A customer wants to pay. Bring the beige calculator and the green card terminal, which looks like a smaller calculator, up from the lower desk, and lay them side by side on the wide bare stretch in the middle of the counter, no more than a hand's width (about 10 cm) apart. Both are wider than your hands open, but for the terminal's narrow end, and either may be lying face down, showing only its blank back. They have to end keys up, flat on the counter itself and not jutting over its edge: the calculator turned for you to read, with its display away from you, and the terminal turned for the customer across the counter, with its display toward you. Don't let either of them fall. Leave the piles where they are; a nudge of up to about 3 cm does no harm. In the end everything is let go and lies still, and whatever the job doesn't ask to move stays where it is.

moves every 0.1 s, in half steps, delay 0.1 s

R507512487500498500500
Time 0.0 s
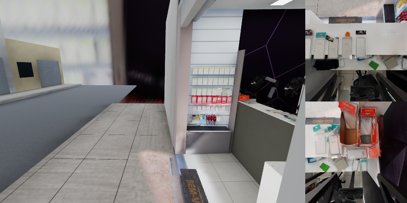C514 R969603919452587504505498600092 L966600738449586500503501600092

R514524473500496498500
R533552443498490498500
R543564417500486502500
R548576402500484506500
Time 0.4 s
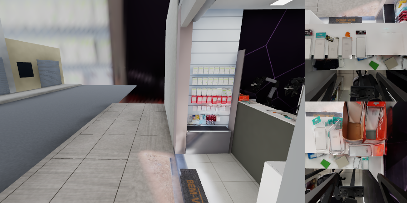C514 R973611913457590500499500600092 L966600738449586500503501600092

R543578399499486508500
R530582402499490508500
R520584401497492508500
R512586401497494508500
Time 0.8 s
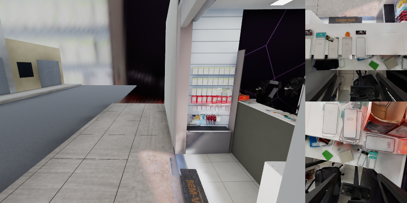C514 R983627894460592493483500598092 L966600738449586500503501600092

R508586400495496510500
R500586398495496510500
R497586393493496509500
R489588389493494509500
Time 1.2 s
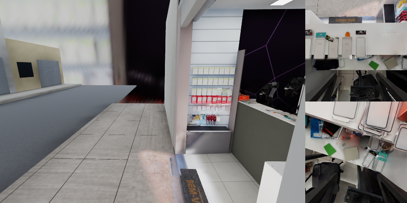C514 R989647874465593488468500595092 L966600738449586500503501600092

R488594385493494507500
R482594382493492507500
R480592378491490509500
R476592376491488509500
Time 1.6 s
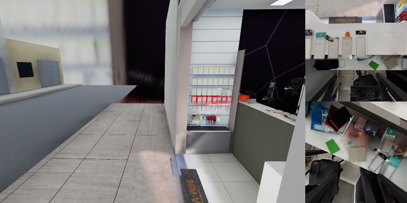C514 R991663859469594487459499591092 L966600738449586500503501600092

R479592372489486507500
R475592369491484507500
R473586363489482507500
R466578351485478509500
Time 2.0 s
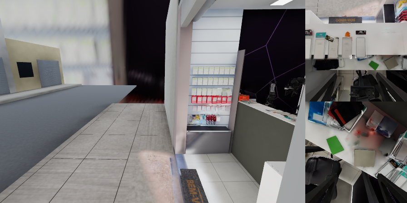C514 R991682843474596487449498586092 L966600738449586500503501600092

R465574345485476509500
R471580345488472505500
R478584350490470503500
R482588356492468499500
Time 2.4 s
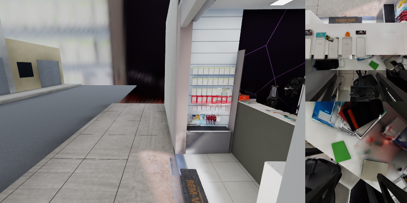C514 R987698822475595483440499580092 L966600738449586500503501600092

R486592360496466500500
R489592365498466498500
R493594371500464498500
R502576404502470496500
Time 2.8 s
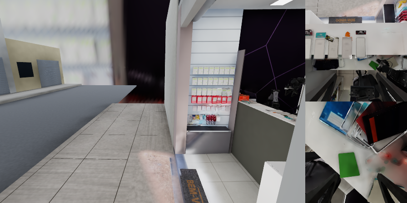C514 R982714800477595477428500570092 L966600738449586500503501600092

R509560439506476495500
R516536479509484493500
R516524497508490495500
R517516507508492495500
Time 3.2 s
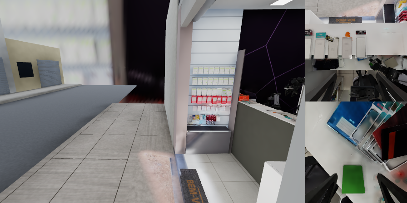C514 R981721788479594474422500562092 L966600738449586500503501600092

R517516507508494495500
R517516507508496495500
R518516505506496495500
R516514505506496495500
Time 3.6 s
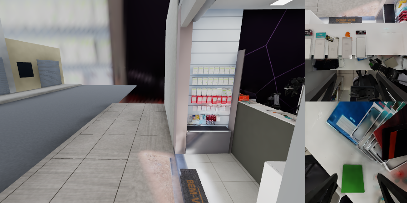C514 R981722788480595475421499561092 L966600738449586500503501600092

R512510505504498496500
R506506502
hold
hold
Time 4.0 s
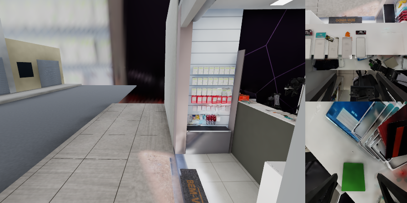C514 R983723789482596477420500560092 L966600738449586500503501600092

hold
R500512494
R503526490
R509550483
R514566479
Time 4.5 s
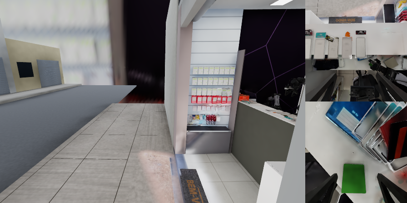C514 R983726788482596477420499560092 L966600738449586500503501600092

R510564481498504500500
R503552484496506502500
R493530485494508503500
R486516481490506505500
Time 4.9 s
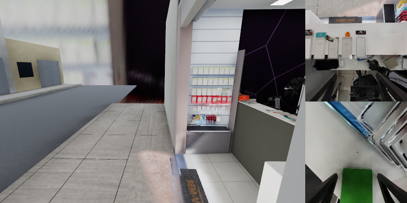C514 R987738788484597481419499559092 L966600738449586500503501600092

R484502479490506505500
R486496479490506505500
R488494481490506503500
R487494483492506503500
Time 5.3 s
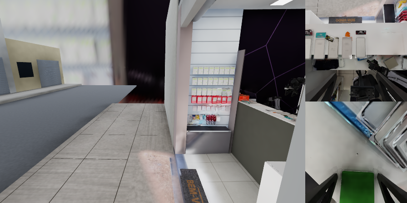C514 R987739787484597480419499559092 L966600738449586500503501600092

R487494485492506503500
R487494485492506503500
R491496489494504503500
R493498493496502504500
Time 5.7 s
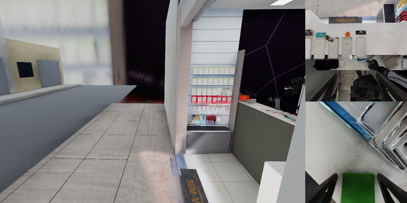C514 R986739786483596478420500560092 L966600738449586500503501600092

R494500498
hold
R498502504
R500502506
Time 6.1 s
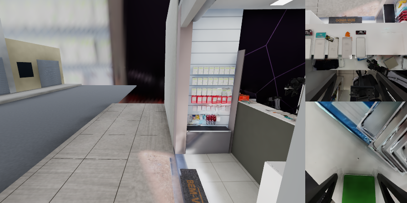C514 R985739784482595476420501560092 L966600738449586500503501600092

R500502506
R500502506
R500502506
R500502506
R500502506
R500502506
R500506506
R500510506
R500514506
R500518506
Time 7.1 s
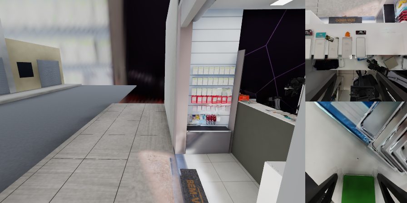C514 R985739785482595476420500561092 L966600738449586500503501600092

R503512506
R505506506
R511500513
R516496521
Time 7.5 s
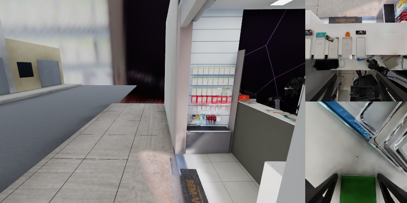C514 R986742787482596477421500561092 L966600738449586500503501600092

R518490522
R524488528
R524488526
R524488522
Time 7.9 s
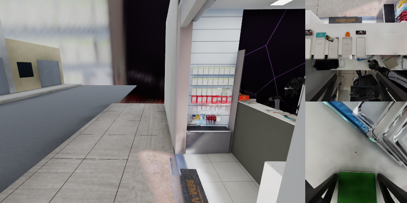C514 R987742790480595474421500561092 L966600738449586500503501600092

R521488516
R519488514504498496500
R517490511506498495500
R517492509506498495500
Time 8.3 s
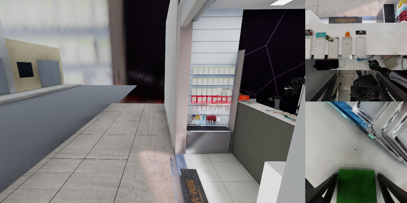C514 R988742790480594474421500561092 L966600738449586500503501600092

R515494507506498495500
R513498507506498495500
R513500507506498495500
R514500505506498495500
R514500505506498495486
R514500505506498495486
R514500505506498495492
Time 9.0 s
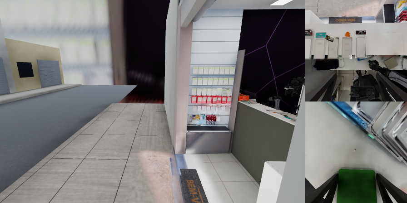C514 R988742790480594474421500561084 L966600738449586500503501600092

R514500505506498495500
R514500505506498495500
R514500505504498496500
R512500505502498496484
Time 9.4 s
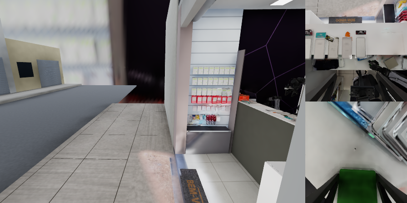C514 R988742790480595475421500561082 L966600738449586500503501600092

R510500503
R508500505
R508500505
R508500505
R508500505
R508500505
R508500505
R506500504
R506500504
R506500504
R506500504
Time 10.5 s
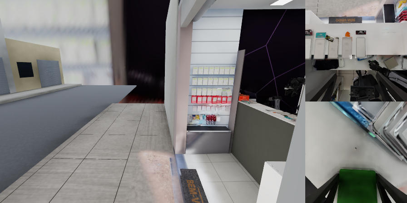C514 R988742791481595475421500561082 L966600738449586500503501600092

R504500504
hold
hold
hold
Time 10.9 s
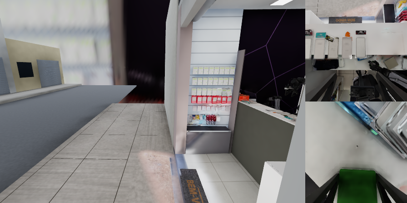C514 R989742791482595476421500561082 L966600738449586500503501600092

R496500500
R496500500
R496500500
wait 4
R496490500 L497498518501502508500
R496480500 L493496538503504514500
R498448500498504500490 L485490583509508533491
R498418496494510501490 L476474618516512551491
R496376482480524500490 L468464640527514564488
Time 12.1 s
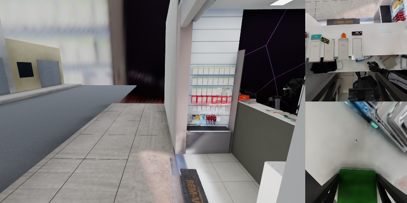C514 R992741795484597480421500561082 L966603746445583505509500600086

R488338455462538503490 L456452643538510571492
R479310434448552504490 L446448644550510570489
R474302426440562503490 L442442648559512567492
R468304429434568501490 L446434620557510559493
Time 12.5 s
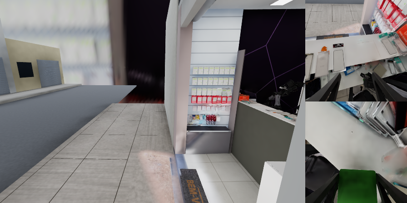C514 R995724800485597479431505572082 L964604771428564526524488596071

R463310435432570498490 L452428596554508551500
R451312438430572496490 L465426555541502540500
R439308437426572496490 L479432532530500531500
R425304440424572496490 L491442517520500522500
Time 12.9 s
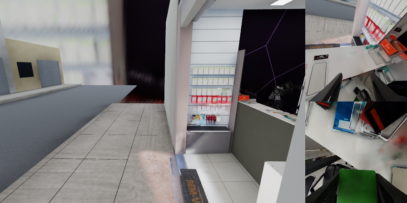C514 R995699799479591465459524588082 L957600785419543541532474591067

R414302449424570494490 L497458510513500515500
R397304455424568494490 L501470508509500511500
R393308463424566494490 L503474506507500511500
R390314469428562492490 L502478504507500509500
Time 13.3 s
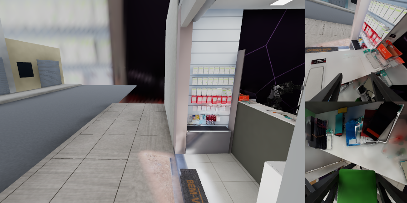C514 R986677797471582451489548587082 L957597786418538543534472590067

R388314473428558492490 L500486500503500506500
R380312474428552494490 L498494500
R372300471428550496490
R364288469426546500490 L500504498
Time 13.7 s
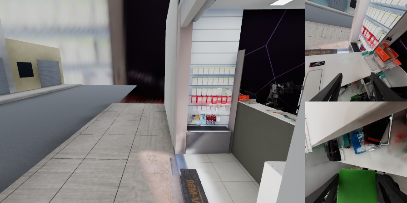C514 R974664799464576445517563576082 L957595786417534543534471589067

R362282472426544502490 L500506498
R361286480427540504490 L500504498
R361288486431536504490
R360290490433532504490
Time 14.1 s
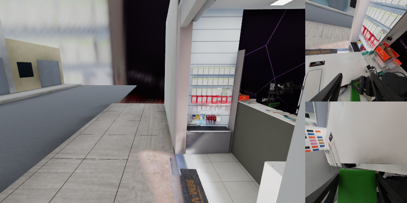C514 R959648799457567439533574558082 L957595786417535543534471589067

R360296492435530507490
R362316497439528505490
R366342499444526503490
R390376499454520502490
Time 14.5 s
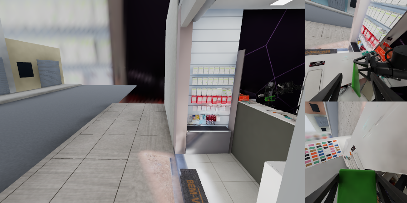C514 R940626801449554433543584534082 L957595786417535543534471589067

R410390497459514505490
R441404491467508509490
R455412488473506516490
R463418489474506518490
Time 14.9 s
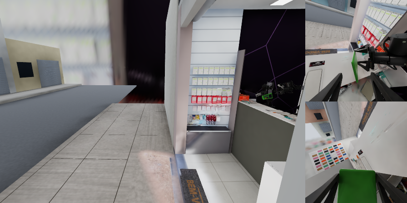C514 R932621802448551432550583524082 L957595786417535543534471589067

R463418489476506520490
R461416489476506520490
R461416489476504522490
R465422491478504520490
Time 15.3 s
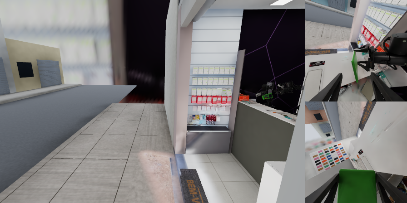C514 R931620801448550431551583522082 L957595786417535543534471589067

R470434494482504519490
R475448490484502519490
R481458488487502517490
R487470491491500513490
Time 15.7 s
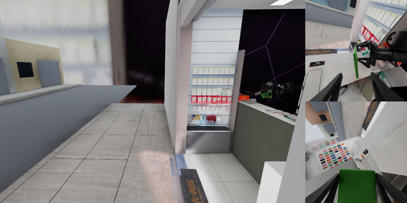C514 R928614801445545430548586517082 L957595786417535543534471589067

R491478493493500509490
R494486496496500506490
R496492498
R498496500
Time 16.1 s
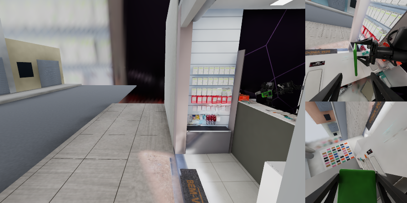C514 R927611800443540428544589514082 L957595786417535543534471589067

hold
hold
hold
L487506507500500498495
L477510512500500500495
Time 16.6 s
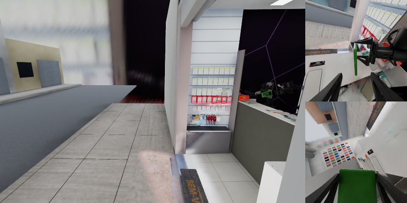C514 R927611800443539428544589514082 L957595786417535543534471589065

L454518524500500500489
L435524533500498500491
L427520538502498502489
L429510536503498506493
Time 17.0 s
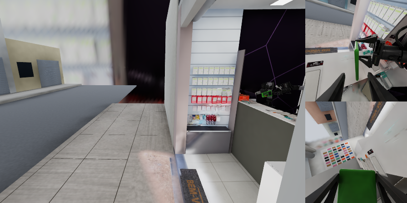C514 R927611800443539428544589514082 L952601789418539542533472590052

L448488528507498511489
L464474521507498513492
L477464514507498515473
L481466510507498513477
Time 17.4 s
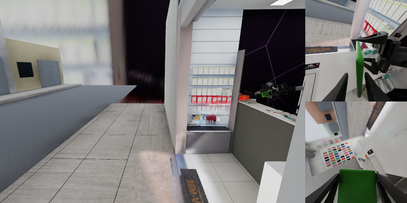C514 R927611800443539428544589514082 L946605792419540542533472590034

L483472511505500510489
L485476511505500508500
L485478511505500506500
L489480509503500506500
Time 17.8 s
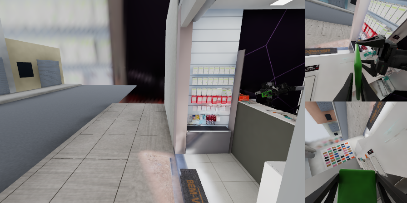C514 R927611800443539428544589514082 L945603792418538543534472590018

L494486505504500504487
L498494504502500502487
hold
L500498504
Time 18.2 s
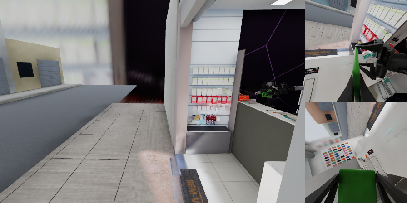C514 R926610800443539428544589514082 L944601792417536542533472590009

L500498504
hold
R502502498 L502498502502500500490
R502502498
R502502498
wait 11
R500502500500500500514
hold
hold
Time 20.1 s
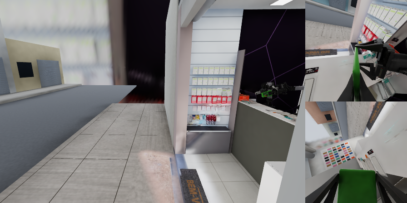C514 R926610800443539428544589514087 L944601793417535542533471590009

R500502500502500500494
R500502500502500500494 L498500496
L498500496
R500506502 L498502496
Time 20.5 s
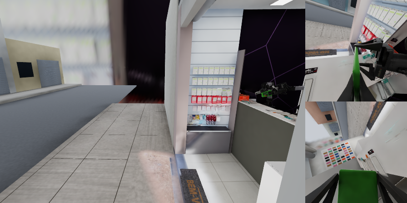C514 R926610800442539428544589513086 L944601793417535543533470589009

R500506502 L498502496
R500506502 L498502496
R503504510502500500506
R506500519502500500506
R520492546
R532484573
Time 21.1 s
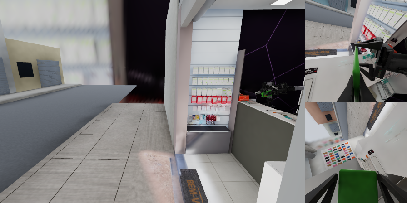C514 R926610800443539428544589513091 L944601793417535543533470589009

R553474607511498509500 L498510496488502503492
R568464626523498518500 L491512489479502510492
R593472632542492532500 L484532479454504520492
R609488634559486539500 L476550470436506527492
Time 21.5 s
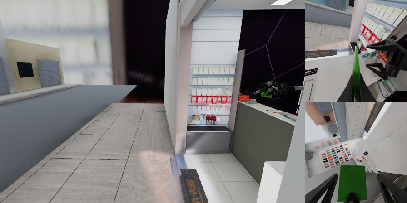C514 R932609815441542431542589519092 L944601794417535544537476590009

R615510640573484540500 L469568461417508529492
R610524648581484539500 L465570459409510533492
R608536653585482535500 L461570459403512532492
R611544658590480532500 L463572459399512532492
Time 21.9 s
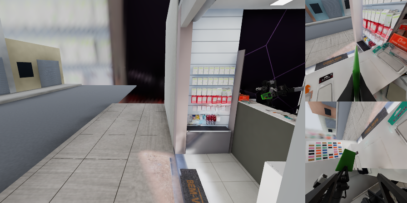C514 R949607834437549439521586547092 L941610790415538536544514589009

R613548658592478526500 L463570457397514530492
R617550658593474522500 L463568457397514528492
R617556656591470516500 L463564457400514524492
R621562657592468510500 L465562457400514520492
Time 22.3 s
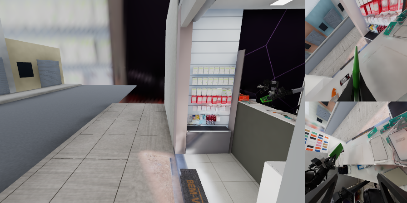C514 R967608860433559455500560580092 L936622785412541524546563562009

R626564653592464504500 L469556459408512516492
R628566649591460497500 L473552462417512513492
R623564637583458493500 L477548464427510510492
R618566620575456486500 L481546466433508506492
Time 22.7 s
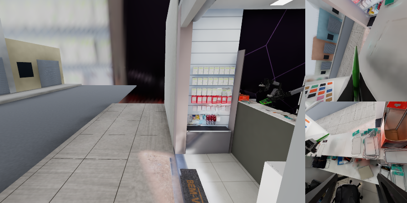C514 R981610884432569474487523596092 L932629780410542514544585528009

R598560578556458483500 L482544470441506505492
R579548541538462483500 L486544473448504504492
R556536507521468488500 L490546477462502501492
R539526493511476491500 L494546479472500500492
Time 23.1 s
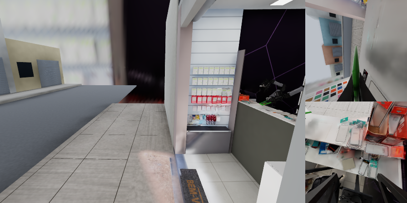C514 R990614896438577484478502597092 L930633779409541509542591506009

R529518490504484494500 L496544482482496499492
R525516494500490496500 L497540484490496497492
R523516494498494496500 L497540486494494498492
R523514494498496496500 L499540486496494498492
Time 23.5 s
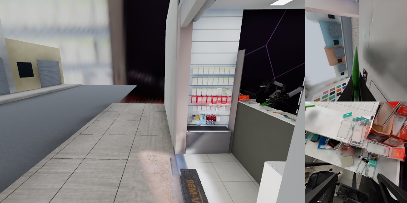C514 R992615896440578483471499596092 L930637778409541508541591498009

R519516494499496494500 L499542488496494496492
R512514497 L501542486495494494492
R506512499 L499540488495494488514
R502508498 L501538486496494482506
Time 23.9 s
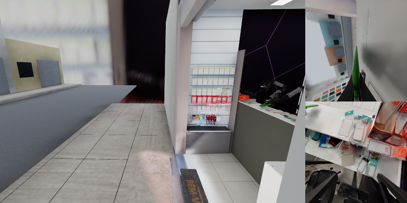C514 R995616895441579481469500595092 L929640778409541508541591498009

L501542486494494471523
L501544488495496461515
L501546492495496459521
L509552491497496460512
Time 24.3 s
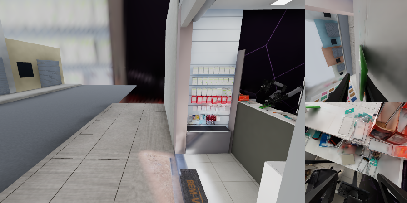C514 R995617895442579481469500595092 L928640777412547505547588497035

L523556492497498464508
L533554493499498468500
L545546494498498474500
L553536494500498480500
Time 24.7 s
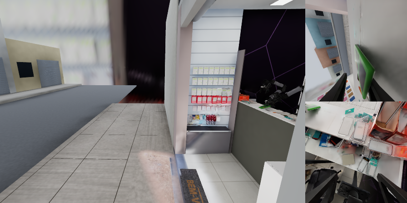C514 R995617895442579481469500595092 L929643776417555504555584496046

L561530493499498484500
L567528492499498484500
L561532495499498484500
L550534496499498484500
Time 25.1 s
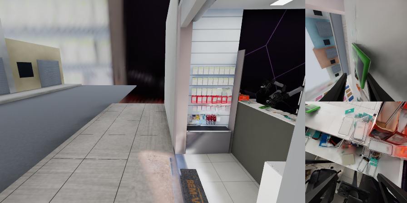C514 R995617895442579481469500595092 L934643776417556505556583497046

L541536493497496484500
L533536493497496484500
L531538491495496484500
L529540490495496484500
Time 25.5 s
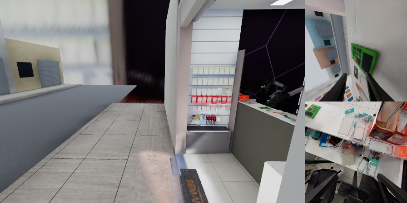C514 R995617895442579481469500595092 L936642776417555506555583498046

L529540490495496484500
L529538490495496484500
L527534490495496486500
L519524492495498488500
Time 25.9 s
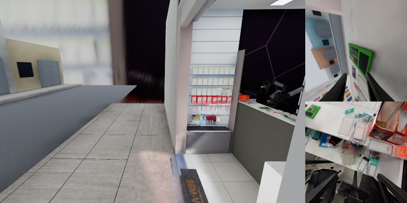C514 R995617895442579481469500595092 L937645776419558505558581498046

L513516493497498492500
L506508497
hold
hold
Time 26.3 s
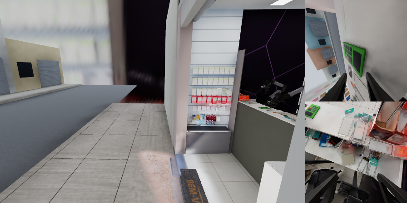C514 R995617895442579481469500595092 L940647775421562503562579497046

hold
L498496502
L498496502
L498496502
L498496502
L498496502
L498496502
L498496502
R502514496500500498500 L502486500
R505532490498498496500 L506476500
R510572477499496488500 L518450499
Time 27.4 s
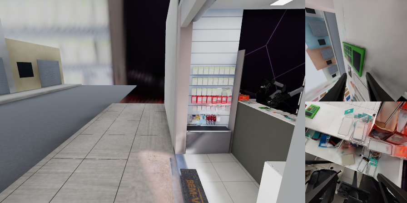C514 R995619895442580481469500595092 L940647775421562503562579497046

R511602467499494484500 L528428498504498500500
R507624458500494480500 L547418492519488494506
R499628460499498482500 L564420483533478487506
R489626459501502484500 L589442471550464474512
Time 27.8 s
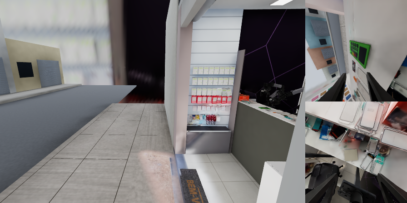C514 R998637889454586477463504593092 L945635774420560505560580502050

R481624458501502486500 L605464467563456465510
R474624456503504488500 L615476465574450458514
R468628453503504488500 L619480468578448454509
R462626449503502490500 L619478468580444452513
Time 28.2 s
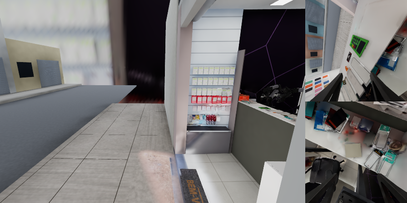C514 R999663881468592479460507592092 L962624768426566509563565542069

R456624446503502492500 L619478470582442451510
R450620444502500496500 L619480474582442451514
R447620439502498498500 L618480476580442450509
R441618437502498502500 L603486487570452454509
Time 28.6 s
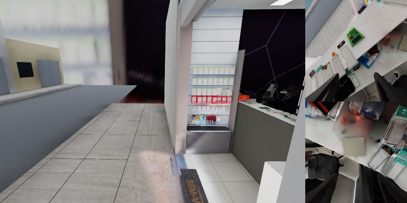C514 R997684876480597484460507591092 L976618762432572514554536576084

R437618435502496502500 L587490495560460459505
R433616432504496502500 L560500507543478469500
R422614425504496504500 L537504513528490478500
R420610423503496506500 L521504514517498485500
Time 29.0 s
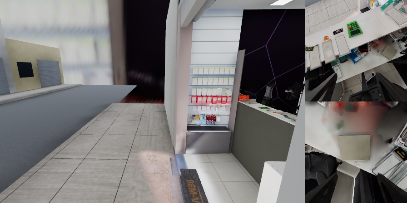C514 R993706869489599490458504591092 L987615759439577519539508592091

R433614434506494502500 L511498513513500491500
R456592454508496501500 L505494510510500495500
R472570472508496499500 L503492508508502497500
R491540489508498497500 L501492508508502497500
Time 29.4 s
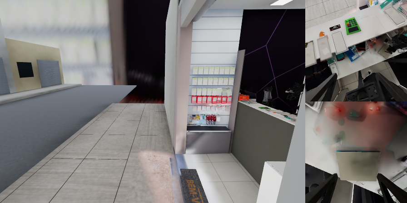C514 R982724858487599491455502589092 L989616760442578522538503592091

R500524498506498497500 L499494508506502497500
R510516505506500495500 L500500506
R513516509508500495500 L500504504
R515516509509498493500
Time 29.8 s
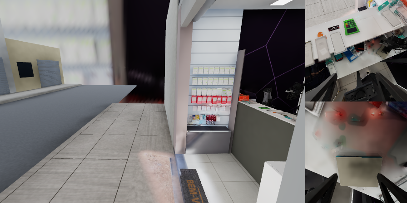C514 R980725856486599491455502589092 L989615760443578524539500592091

R515516509509498493500
R513514509506498495500
R511510509506500495500
R509506509504500496500
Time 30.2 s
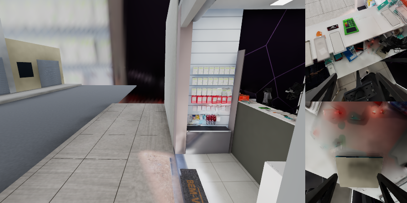C514 R981726856487599492455501589092 L990615761443578525539499592091

R507502507
R507502507
R508502505
R506500504
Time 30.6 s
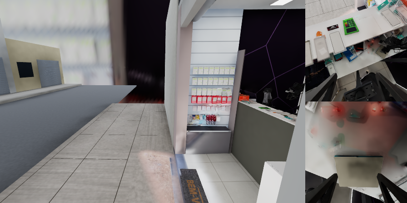C514 R981726857487599493455501589092 L990615761443579525539499592091

R504500502
hold
hold
hold
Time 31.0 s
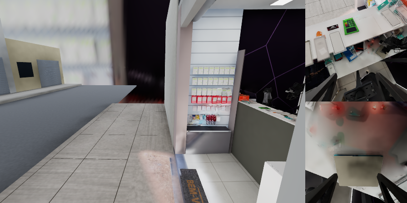C514 R981727857488599494455500589092 L990615761443579525539499592091

hold
R488508495
R477518492
R455534484500502500500
R438544479
R441548483
R451548492500502500500
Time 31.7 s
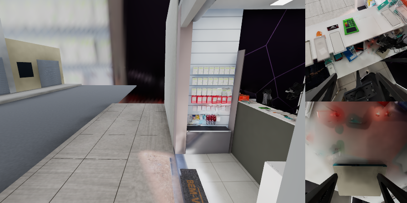C514 R974733852487599493456500590092 L990615761443579525539499592091

R476544504
R489544507
R497532508502498494500
R494520505500498494500
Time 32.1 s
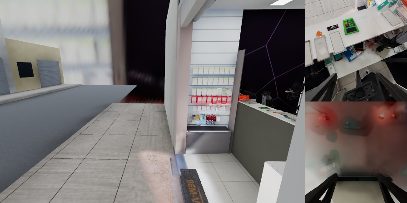C514 R972740853489599495457500590092 L990615761443579525539499592091

R498508504503496490500
R511502509505494484500
R527504514508490481500
R541504517508486481500
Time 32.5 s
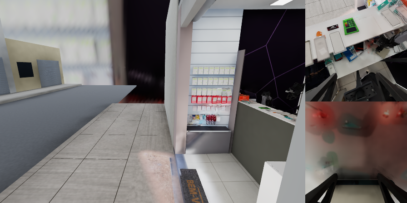C514 R972741853492600497456499590092 L990615761443579525539499592091

R549506520505484484500
R555504519503482486500
R564504521501478490500
R567502518499476492500
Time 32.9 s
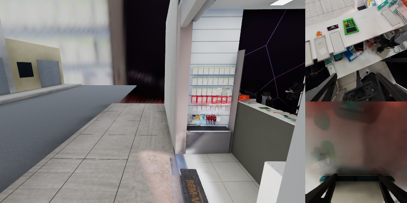C514 R977742856498600501451498587092 L990615761443579525539499592091

R557498513496476496500
R544494506492476499500
R500500500500500500500
R500500500500500500500
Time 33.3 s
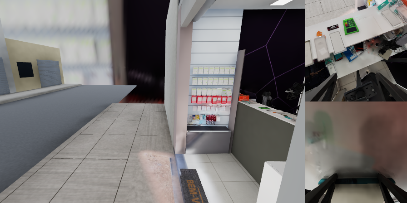C514 R983742859500600503446498584092 L990615760443579524539500592091

R484500495
R484500495
R492502499
R505502510
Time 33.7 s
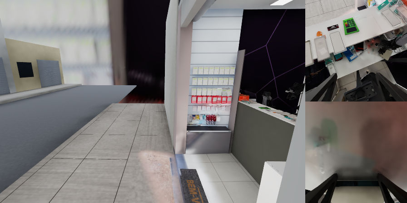C514 R981742856499600501446498584092 L989615760443579524539500592091

R509504513504502496500
R505504510
R505504510
R505502510
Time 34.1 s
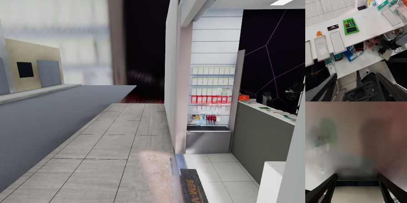C514 R982742857499600502446498584092 L989615760443579524539500592091

R501502506
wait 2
R500496502498500498500
R500494502
R500490500496500498500
R502486500494498496500
R510486503494496496500
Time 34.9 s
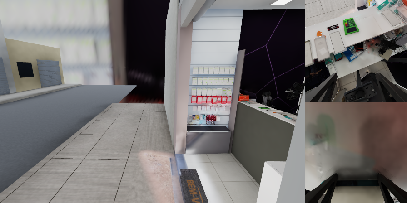C514 R982742858500600503446497584092 L989615760443579524539500592091

R516486503494492498500
R522486504494488498500
R522486500492486499500
R520486496492484501500
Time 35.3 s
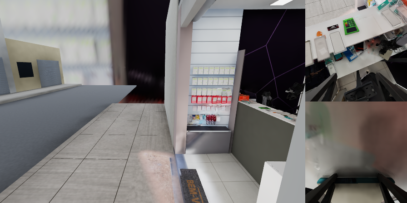C514 R985742860502600504445498584092 L989615760443579524539500592091

R520484496492484501500
R520484496492484501500
R521484494492484503500
R513484487492484503500
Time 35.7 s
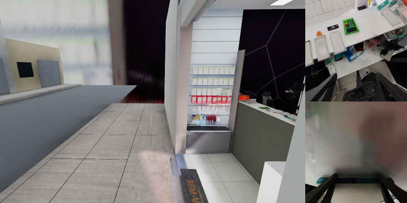C514 R988742862503600504442498582092 L989615760443579524539500592091

R507484483490484505500
R498484478490488505500
R494484477490490505500
R492484477490492505500
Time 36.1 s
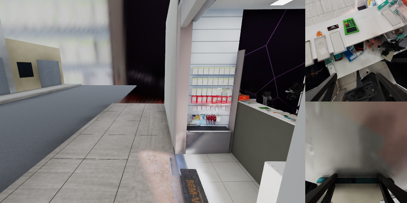C514 R991742863504600505440499580092 L989615760443579524539500592091

R492484477490492505500
R492484477490492505500
R492484477490492505500
R492484479492492505500
R488488479492496505500
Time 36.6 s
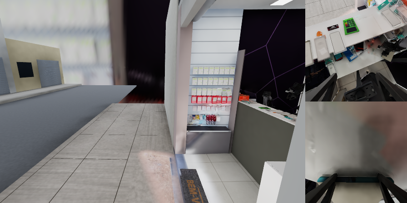C514 R992742863503600504438499578092 L989615760443579524539500592091

R488492481492498503500
R491498487494500503500
R493498493
R494500496
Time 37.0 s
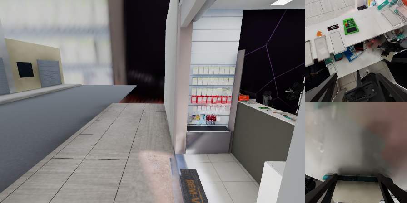C514 R991741861502600501436500577092 L989615760443579524539500592091

hold
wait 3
R500490500
R498482500
R492458495
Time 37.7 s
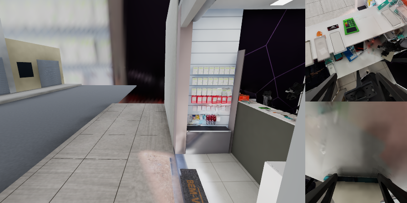C514 R990740860501600500436501577092 L989615760443579524539500592091

R492442495
R500440500506498495500
R511450509511494489500
R533472519522474482500
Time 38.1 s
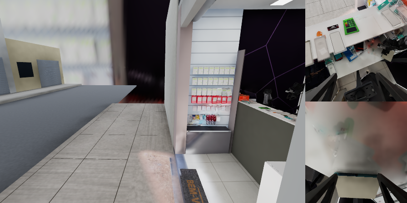C514 R985731856496600496436501577092 L989615760443579524539500592091

R546486524532454479500
R553490518538430477500
R551488518544416476500
R552488526548408474494
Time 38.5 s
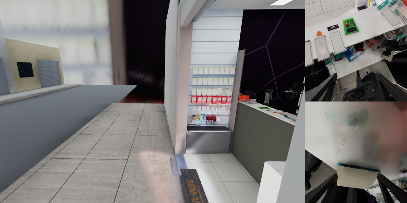C514 R991727854504600507417499556092 L989615760443579524539500592091

R555490537552404472494
R562496549559402469494
R565500558563402467500
R563498561565402465500
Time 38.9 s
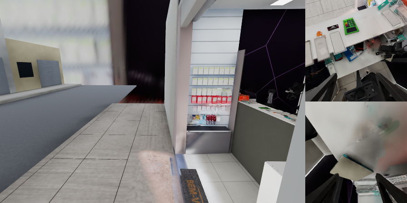C514 R996725851503597525401500511084 L989615760443579524539500592091

R559492561565404465500
R553488561567404465500
R551486560569404464500
R549482562573404464493
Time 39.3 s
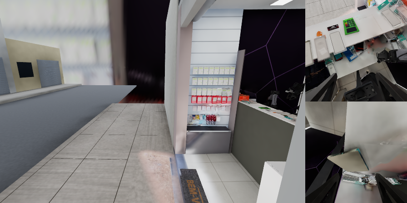C514 R999725851498590543405512471084 L989615760443579524539500592091

R545480562575406464493
R543474562577408464495
R539472561579408464500
R535468561583410465500
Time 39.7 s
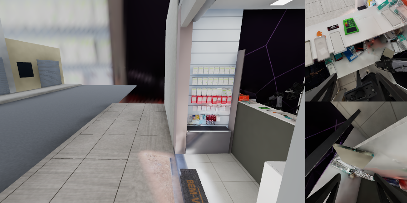C514 R999725851485580558431534436076 L989615760443579524539500592091

R533466561587410465500
R529464559591412467495
R527460556593412470495
R526456554597414472495
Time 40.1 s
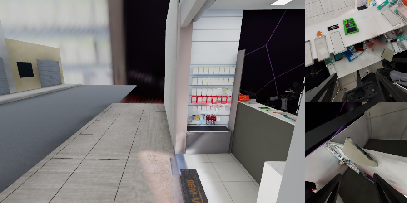C514 R999725852466566567469560426073 L989615760443579524539500592091

R522452552598416474500
R518450548602420476500
R514446545604422481500
R505448541593438488500
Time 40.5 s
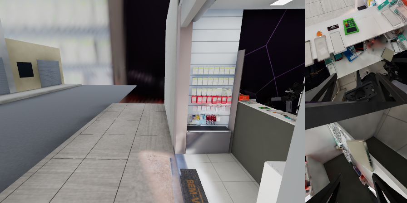C514 R999724853443549566511584447069 L989615760443579524539500592091

R497448540581450493500
R485452535564470499500
R481454533552480504500
R477460532544488506500
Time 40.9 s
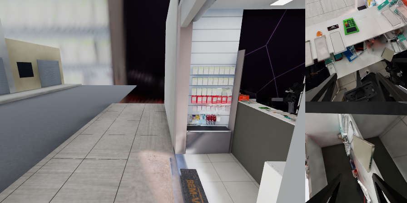C514 R999722854434541562523591464069 L989615760443579524539500592091

R479462532540490507500
R479464532539490509500
R481464533537492509500
R483464531533494509500
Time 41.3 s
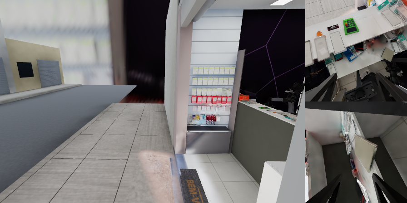C514 R999722855432538563524592469069 L989615760443579524539500592091

R488464523528496506500
R493466513520498506500
R495474510516498503500
R497482508512500503500
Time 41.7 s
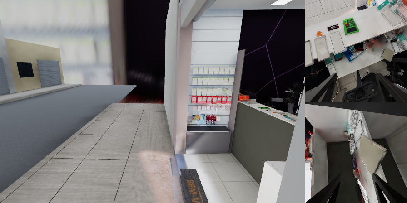C514 R999719857430531564522595479069 L989615760443579524539500592091

R500490506506500500500
R500496504
hold
hold
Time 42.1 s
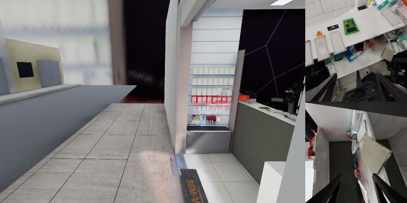C514 R999718858429527565521596483069 L989615760443579524539500592091

R504516502
R506534502
R508564505498500502500
R512584505
R507586507
R503576508
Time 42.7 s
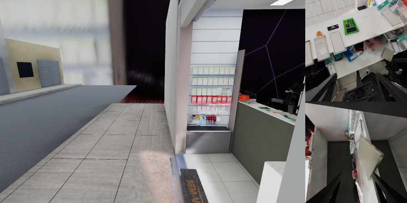C514 R999727859428526565521597485069 L989615760443579524539500592091

R500554506492502499500
R498540504490502499500
R485532511490502499500
R474536520488502499500
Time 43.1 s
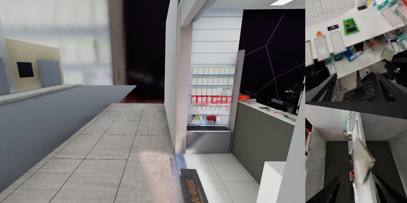C514 R999733861428524565520597488069 L989615760443579524539500592091

R461540531488502499500
R453542540488502499500
R459542531488500499500
R468540521488498499500
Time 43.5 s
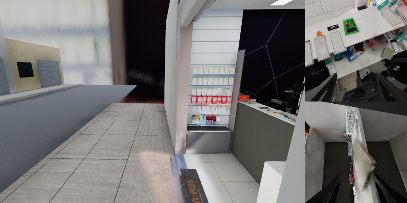C514 R999734866429523566520597487069 L989615760443579524539500592091

R481530510486498499500
R488516505488498497500
R492496501488498497480
R495482492486500497480
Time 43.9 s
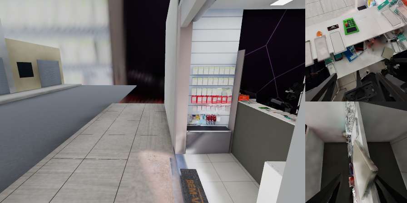C514 R999736870428523566520597488065 L989615760443579524539500592091

R500468480484500499473
R501462468482500499482
R501474468480500498486
R500486476484500499495
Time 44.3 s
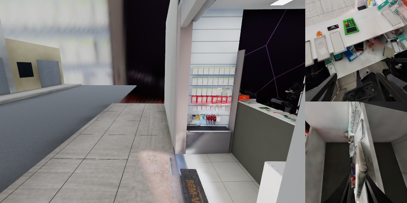C514 R999730871428523565520597488030 L989615760443579524539500592091

R502500480486502499482
R502506480486502499484
R502508480486502499479
R502510480486502499483
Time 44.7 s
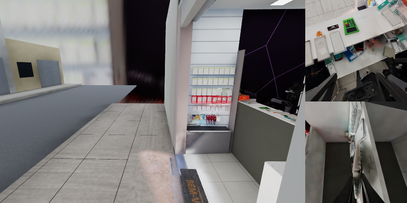C514 R999729870428523565520597488017 L989615760443579524539500592091

R498498482486502499484
R494488481486502499484
R488474481486502499490
R484462481488500499490
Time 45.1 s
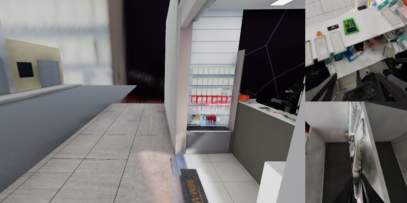C514 R999729871428524566521597487017 L989615760443579524539500592091

R488470477488498499490
R492482477488498501490
R496494480488498501490
R495494484490498501490
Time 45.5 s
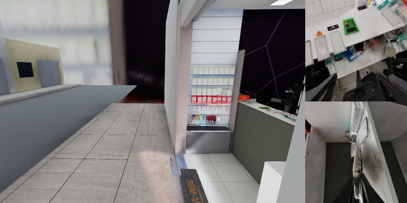C514 R999725870429525566521597486017 L989615760443579524539500592091

R495494484490498501490
R495494484490498501490
R497496486490500501490
R499498488492500499490
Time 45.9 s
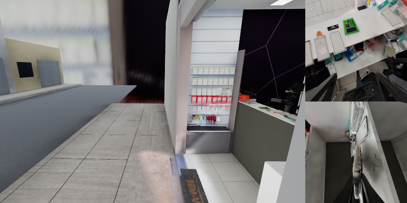C514 R999725869428526565521597485017 L989615760443579524539500592091

R499500494
hold
hold
hold
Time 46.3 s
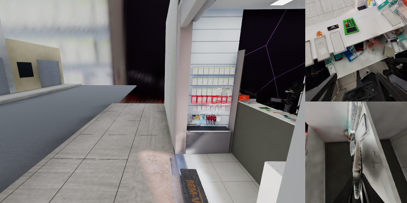C514 R999725868428528564521596482017 L989615760443579524539500592091

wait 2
R500490494492504503490
R501480488482506504490
R500456470457512510490
R502438454437520515490
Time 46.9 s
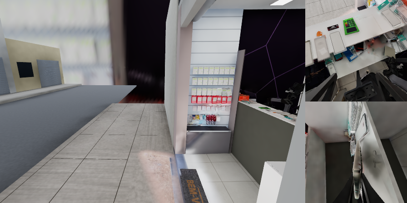C514 R999722867429530564520595478017 L989615760443579524539500592091

R503426444420526521490
R505426440414530523490
R506426446411534527490
R508424451413536527490
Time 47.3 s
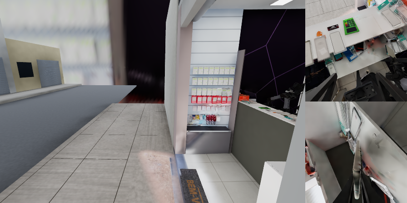C514 R999706858432548555506579439017 L989615760443579524539500592091

R508420452413540527490
R508416451411540527490
R506410452411542529490
R504402456413544531490
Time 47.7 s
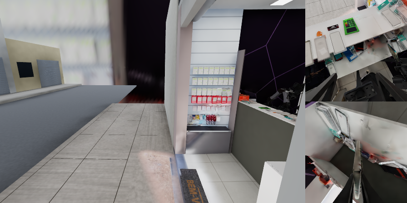C514 R999692851433560544488550414017 L989615760443579524539500592091

R501394460417546531490
R499386466421544534490
R493378467423544536490
R487370461421544538490
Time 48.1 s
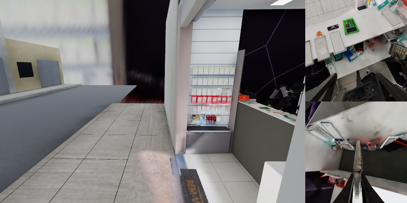C514 R999674846433567531461504408017 L989615760443579524539500592091

R482362450418544541490
R479354444414544543490
R466350445414542545490
R458348448414542545490
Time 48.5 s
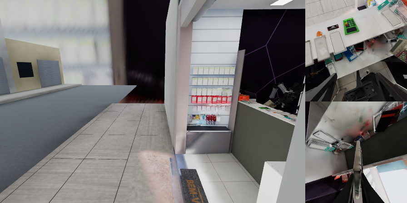C514 R999654841428565522445464425017 L989615760443579524539500592091

R440348445416542545490
R425348442416542545490
R401362440420540546490
R389372437424534546490
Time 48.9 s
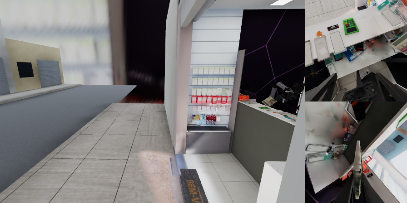C514 R999637836421559517441436451017 L989615760443579524539500592091

R381394434432528541490
R378410424437522539490
R381432414443514533490
R383448406449508532490
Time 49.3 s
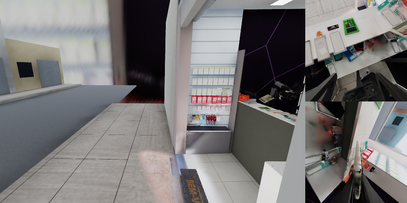C514 R987625833417552519444420478017 L989615760443579524539500592091

R390464405457504529490
R392470401462504527490
R396472403464502527490
R398470405464502525490
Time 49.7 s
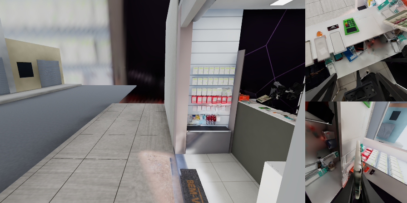C514 R971625827415550518448416487017 L989615760443579524539500592091

R401472411464502525490
R403472410464502523490
R407476412464500523490
R409476412464500521490
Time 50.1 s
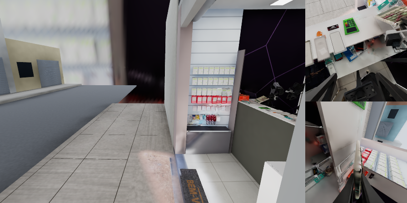C514 R960627823414548519450414488017 L989615760443579524539500592091

R409478414464500521490
R409476414464500521490
R410478418464498521490
R412478420466498519490
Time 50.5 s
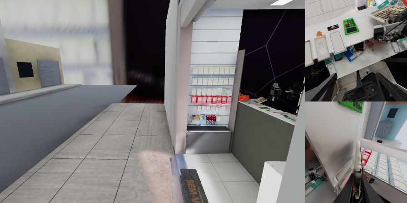C514 R950631818414547519450414490017 L989615760443579524539500592091

R418478423466498519490
R422478423466498521490
R438482431466498521490
R449484436466498521490
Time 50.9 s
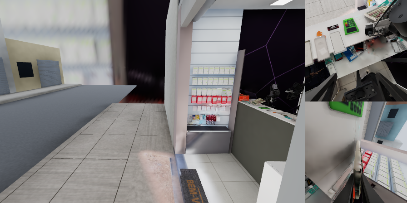C514 R942635815414548519450414490017 L989615760443579524539500592091

R459478440466500521490
R464480445466500521490
R466478447468500519490
R468478449470500520490
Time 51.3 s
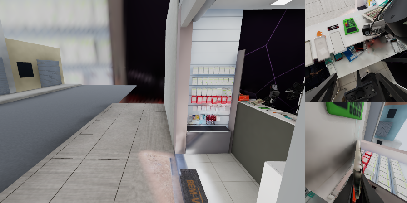C514 R940636813413547518451413491017 L989615760443579524539500592091

R470478451470500518490
R470476453470500518490
R472476453470500518490
R472478453470500518490
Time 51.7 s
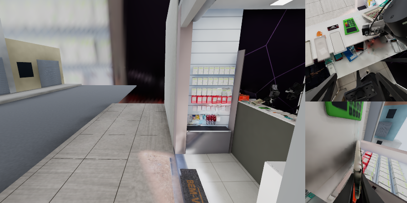C514 R939637813413547517452413492017 L989615760443579524539500592091

R474476456473500516490
R477474462475500514490
R483472468477500512490
R488472477481500512490
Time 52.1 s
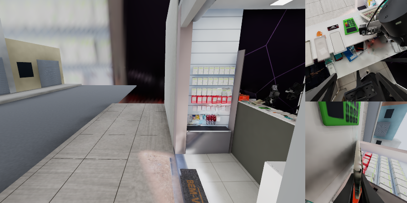C514 R937637810412545515454412495017 L989615760443579524539500592091

R489472483483500511490
R493476487487500509490
R495482492491500507490
R498486496494500505490
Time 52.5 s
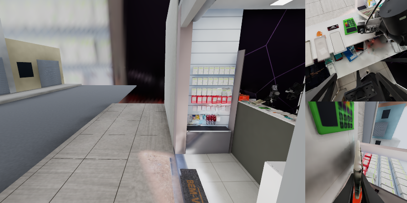C514 R936635807410543512457410501017 L989615760443579524539500592091

R500490500
R502494502
R504496504
R503498506
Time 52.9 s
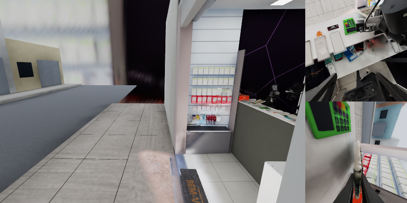C514 R935634807410542511458409504017 L989615760443579524539500592091

R503498506
R503498506
R503498506
R503496506
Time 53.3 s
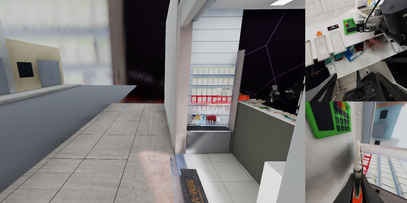C514 R935634807410542511458409503017 L989615760443579524539500592091

R502494504
R502490504
R502490502
R502490502
R502492502
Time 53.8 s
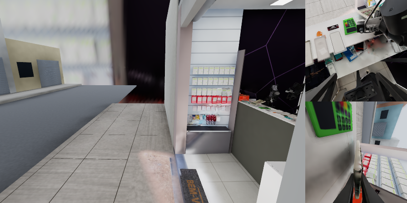C514 R936635807410542511458409503017 L989615760443579524539500592091

R500496502
R500500502
hold
hold
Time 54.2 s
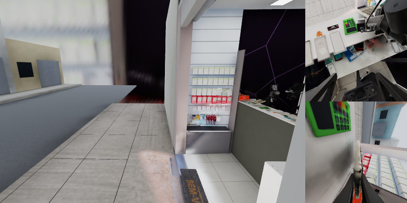C514 R936634807410542511458409503017 L989615760443579524539500592091

hold
R500508500
R500512500
R500518500
R498518498
R498520498498502496490
R498520496499502494490
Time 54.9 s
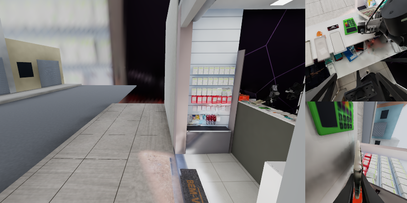C514 R936636808410542512458409502017 L989615760443579524539500592091

R500528496497502488514
R500536496497500484500
R500544494498500480507
R503554492498498476500
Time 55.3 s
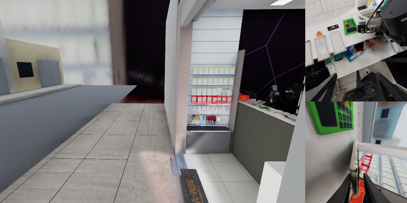C514 R936636808411543512457410504028 L989615760443579524539500592091

R503564490498498472506
R503574490499498468509
R505584490501498466514
R507596491503498464509
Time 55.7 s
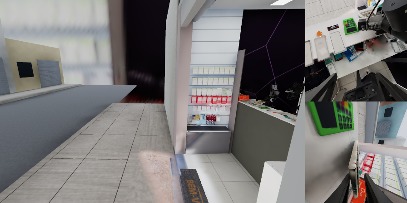C514 R936636808414549510451413508038 L989615760443579524539500592091

R509596493505498468507
R508588495504498472500
R518576496506498476500
R527568494506498480500
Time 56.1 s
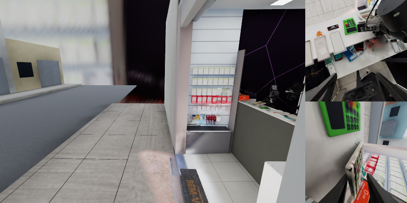C514 R937640808417554510446416508045 L989615760443579524539500592091

R539566491506498480500
R547566492505498482500
R551564492507498483500
R551560492507498483500
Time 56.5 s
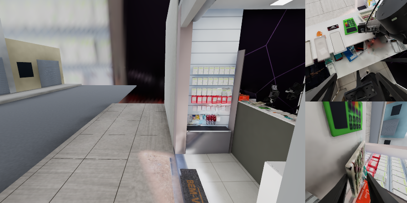C514 R939642808418556510445417509045 L989615760443579524539500592091

R539546495505498484500
R528542502507500487500
R522542506509500487500
R522542506509500487500
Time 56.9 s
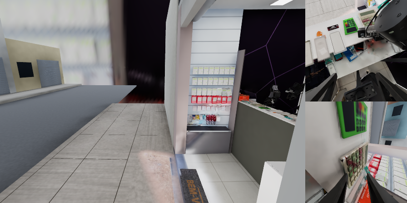C514 R942643806418557509444418509045 L989615760443579524539500592091

R520542506509498487500
R520542506509498487500
R518540503509498487500
R516536501507498489500
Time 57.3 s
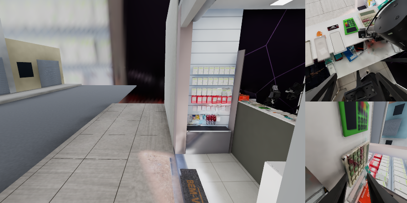C514 R943644807419558510443418509045 L989615760443579524539500592091

R512532499505498490500
R506526497502498494500
R502524498
R500520498
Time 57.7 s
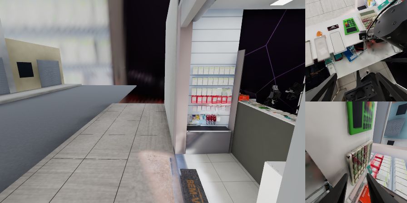C514 R945646807421561511440420507045 L989615760443579524539500592091

R498516498
R498508498
hold
R496496498
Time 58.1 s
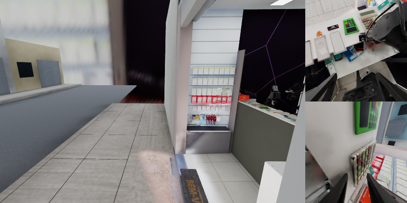C514 R945648807422562511439421506045 L989615760443579524539500592091

R496496498
R496496498
R496496498
R496494498
R496496498
R498496498
R498496500
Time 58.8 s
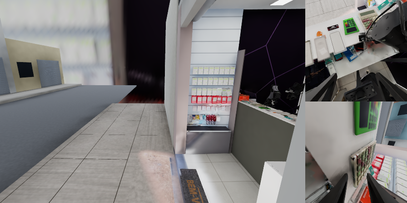C514 R945648807422561511439421506045 L989615760443579524539500592091

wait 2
R504484500
R510472499
R524444504500502498500
R536414507
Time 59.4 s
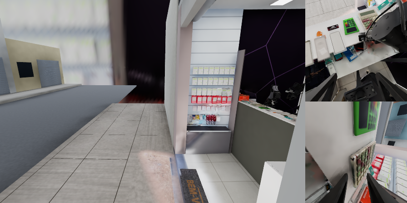C514 R945648807422561511439421506045 L989615760443579524539500592091

R551402540487512493505
R562402577475522486505
R574410625464534479509
R580420649456540474507
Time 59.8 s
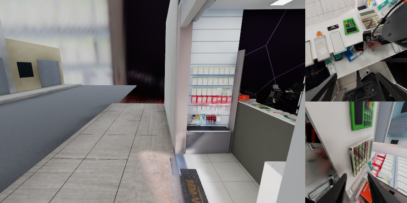C514 R952640811425565511436424512051 L989615760443579524539500592091

R583438661450544474509
R577452665448548474506
R579460661446548473509
R582460653444546475506
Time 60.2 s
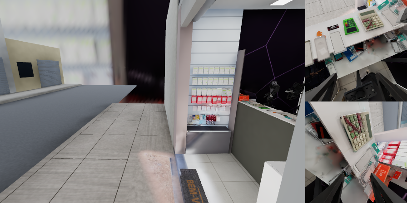C514 R964631834434575509434437541062 L989615760443579524539500592091

R584460649444544479509
R586462648443544481506
R586466646443542483509
R586470644445540483506
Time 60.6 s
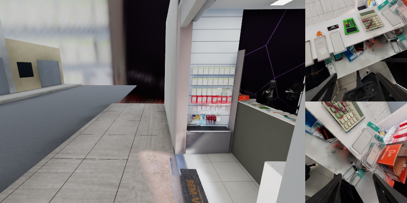C514 R974625859440580500443458571074 L989615760443579524539500592091

R589474640447536486510
R591476634447534488507
R587484616453526488509
R583488593459516491506
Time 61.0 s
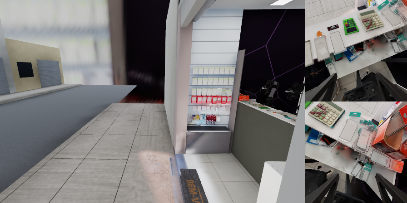C514 R984618884439579493465481592086 L989615760443579524539500592091

R568496550469502489505
R555502517475490492500
R539506485483480493500
R532500477488480497500
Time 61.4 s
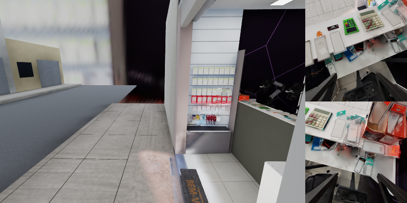C514 R991617898439579490478495597091 L989615760443579524539500592091

R526498476492482497500
R524498480492488499500
R521496484494492500500
R519496486494494500500
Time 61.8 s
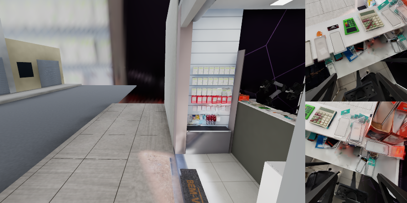C514 R992617897441579485472498596091 L989615760443579524539500592091

R517498491496496500500
R511498493
R506498497
hold
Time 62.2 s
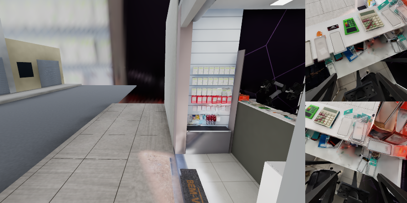C514 R995617895441579482470499596091 L989615760443579524539500592091

hold
hold
hold
hold
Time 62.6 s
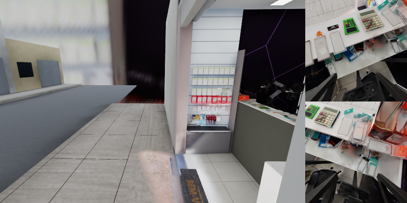C514 R995617895442579482470500595091 L989615760443579524539500592091

hold
hold
hold
hold
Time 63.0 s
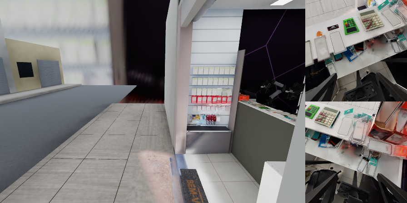C514 R995617895442579482470500595091 L989615760443579524539500592091

hold
hold
hold
hold
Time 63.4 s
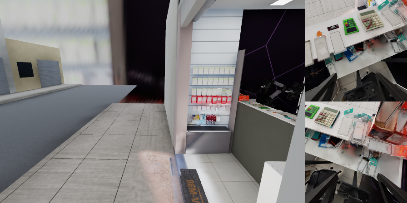C514 R995617895442579482470500595091 L989615760443579524539500592091

hold
hold
hold
hold
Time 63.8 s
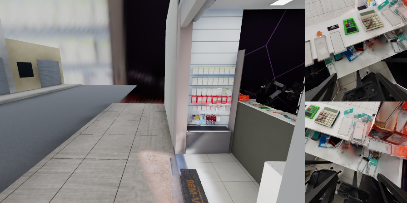C514 R995617895442579482470500595091 L989615760443579524539500592091

done
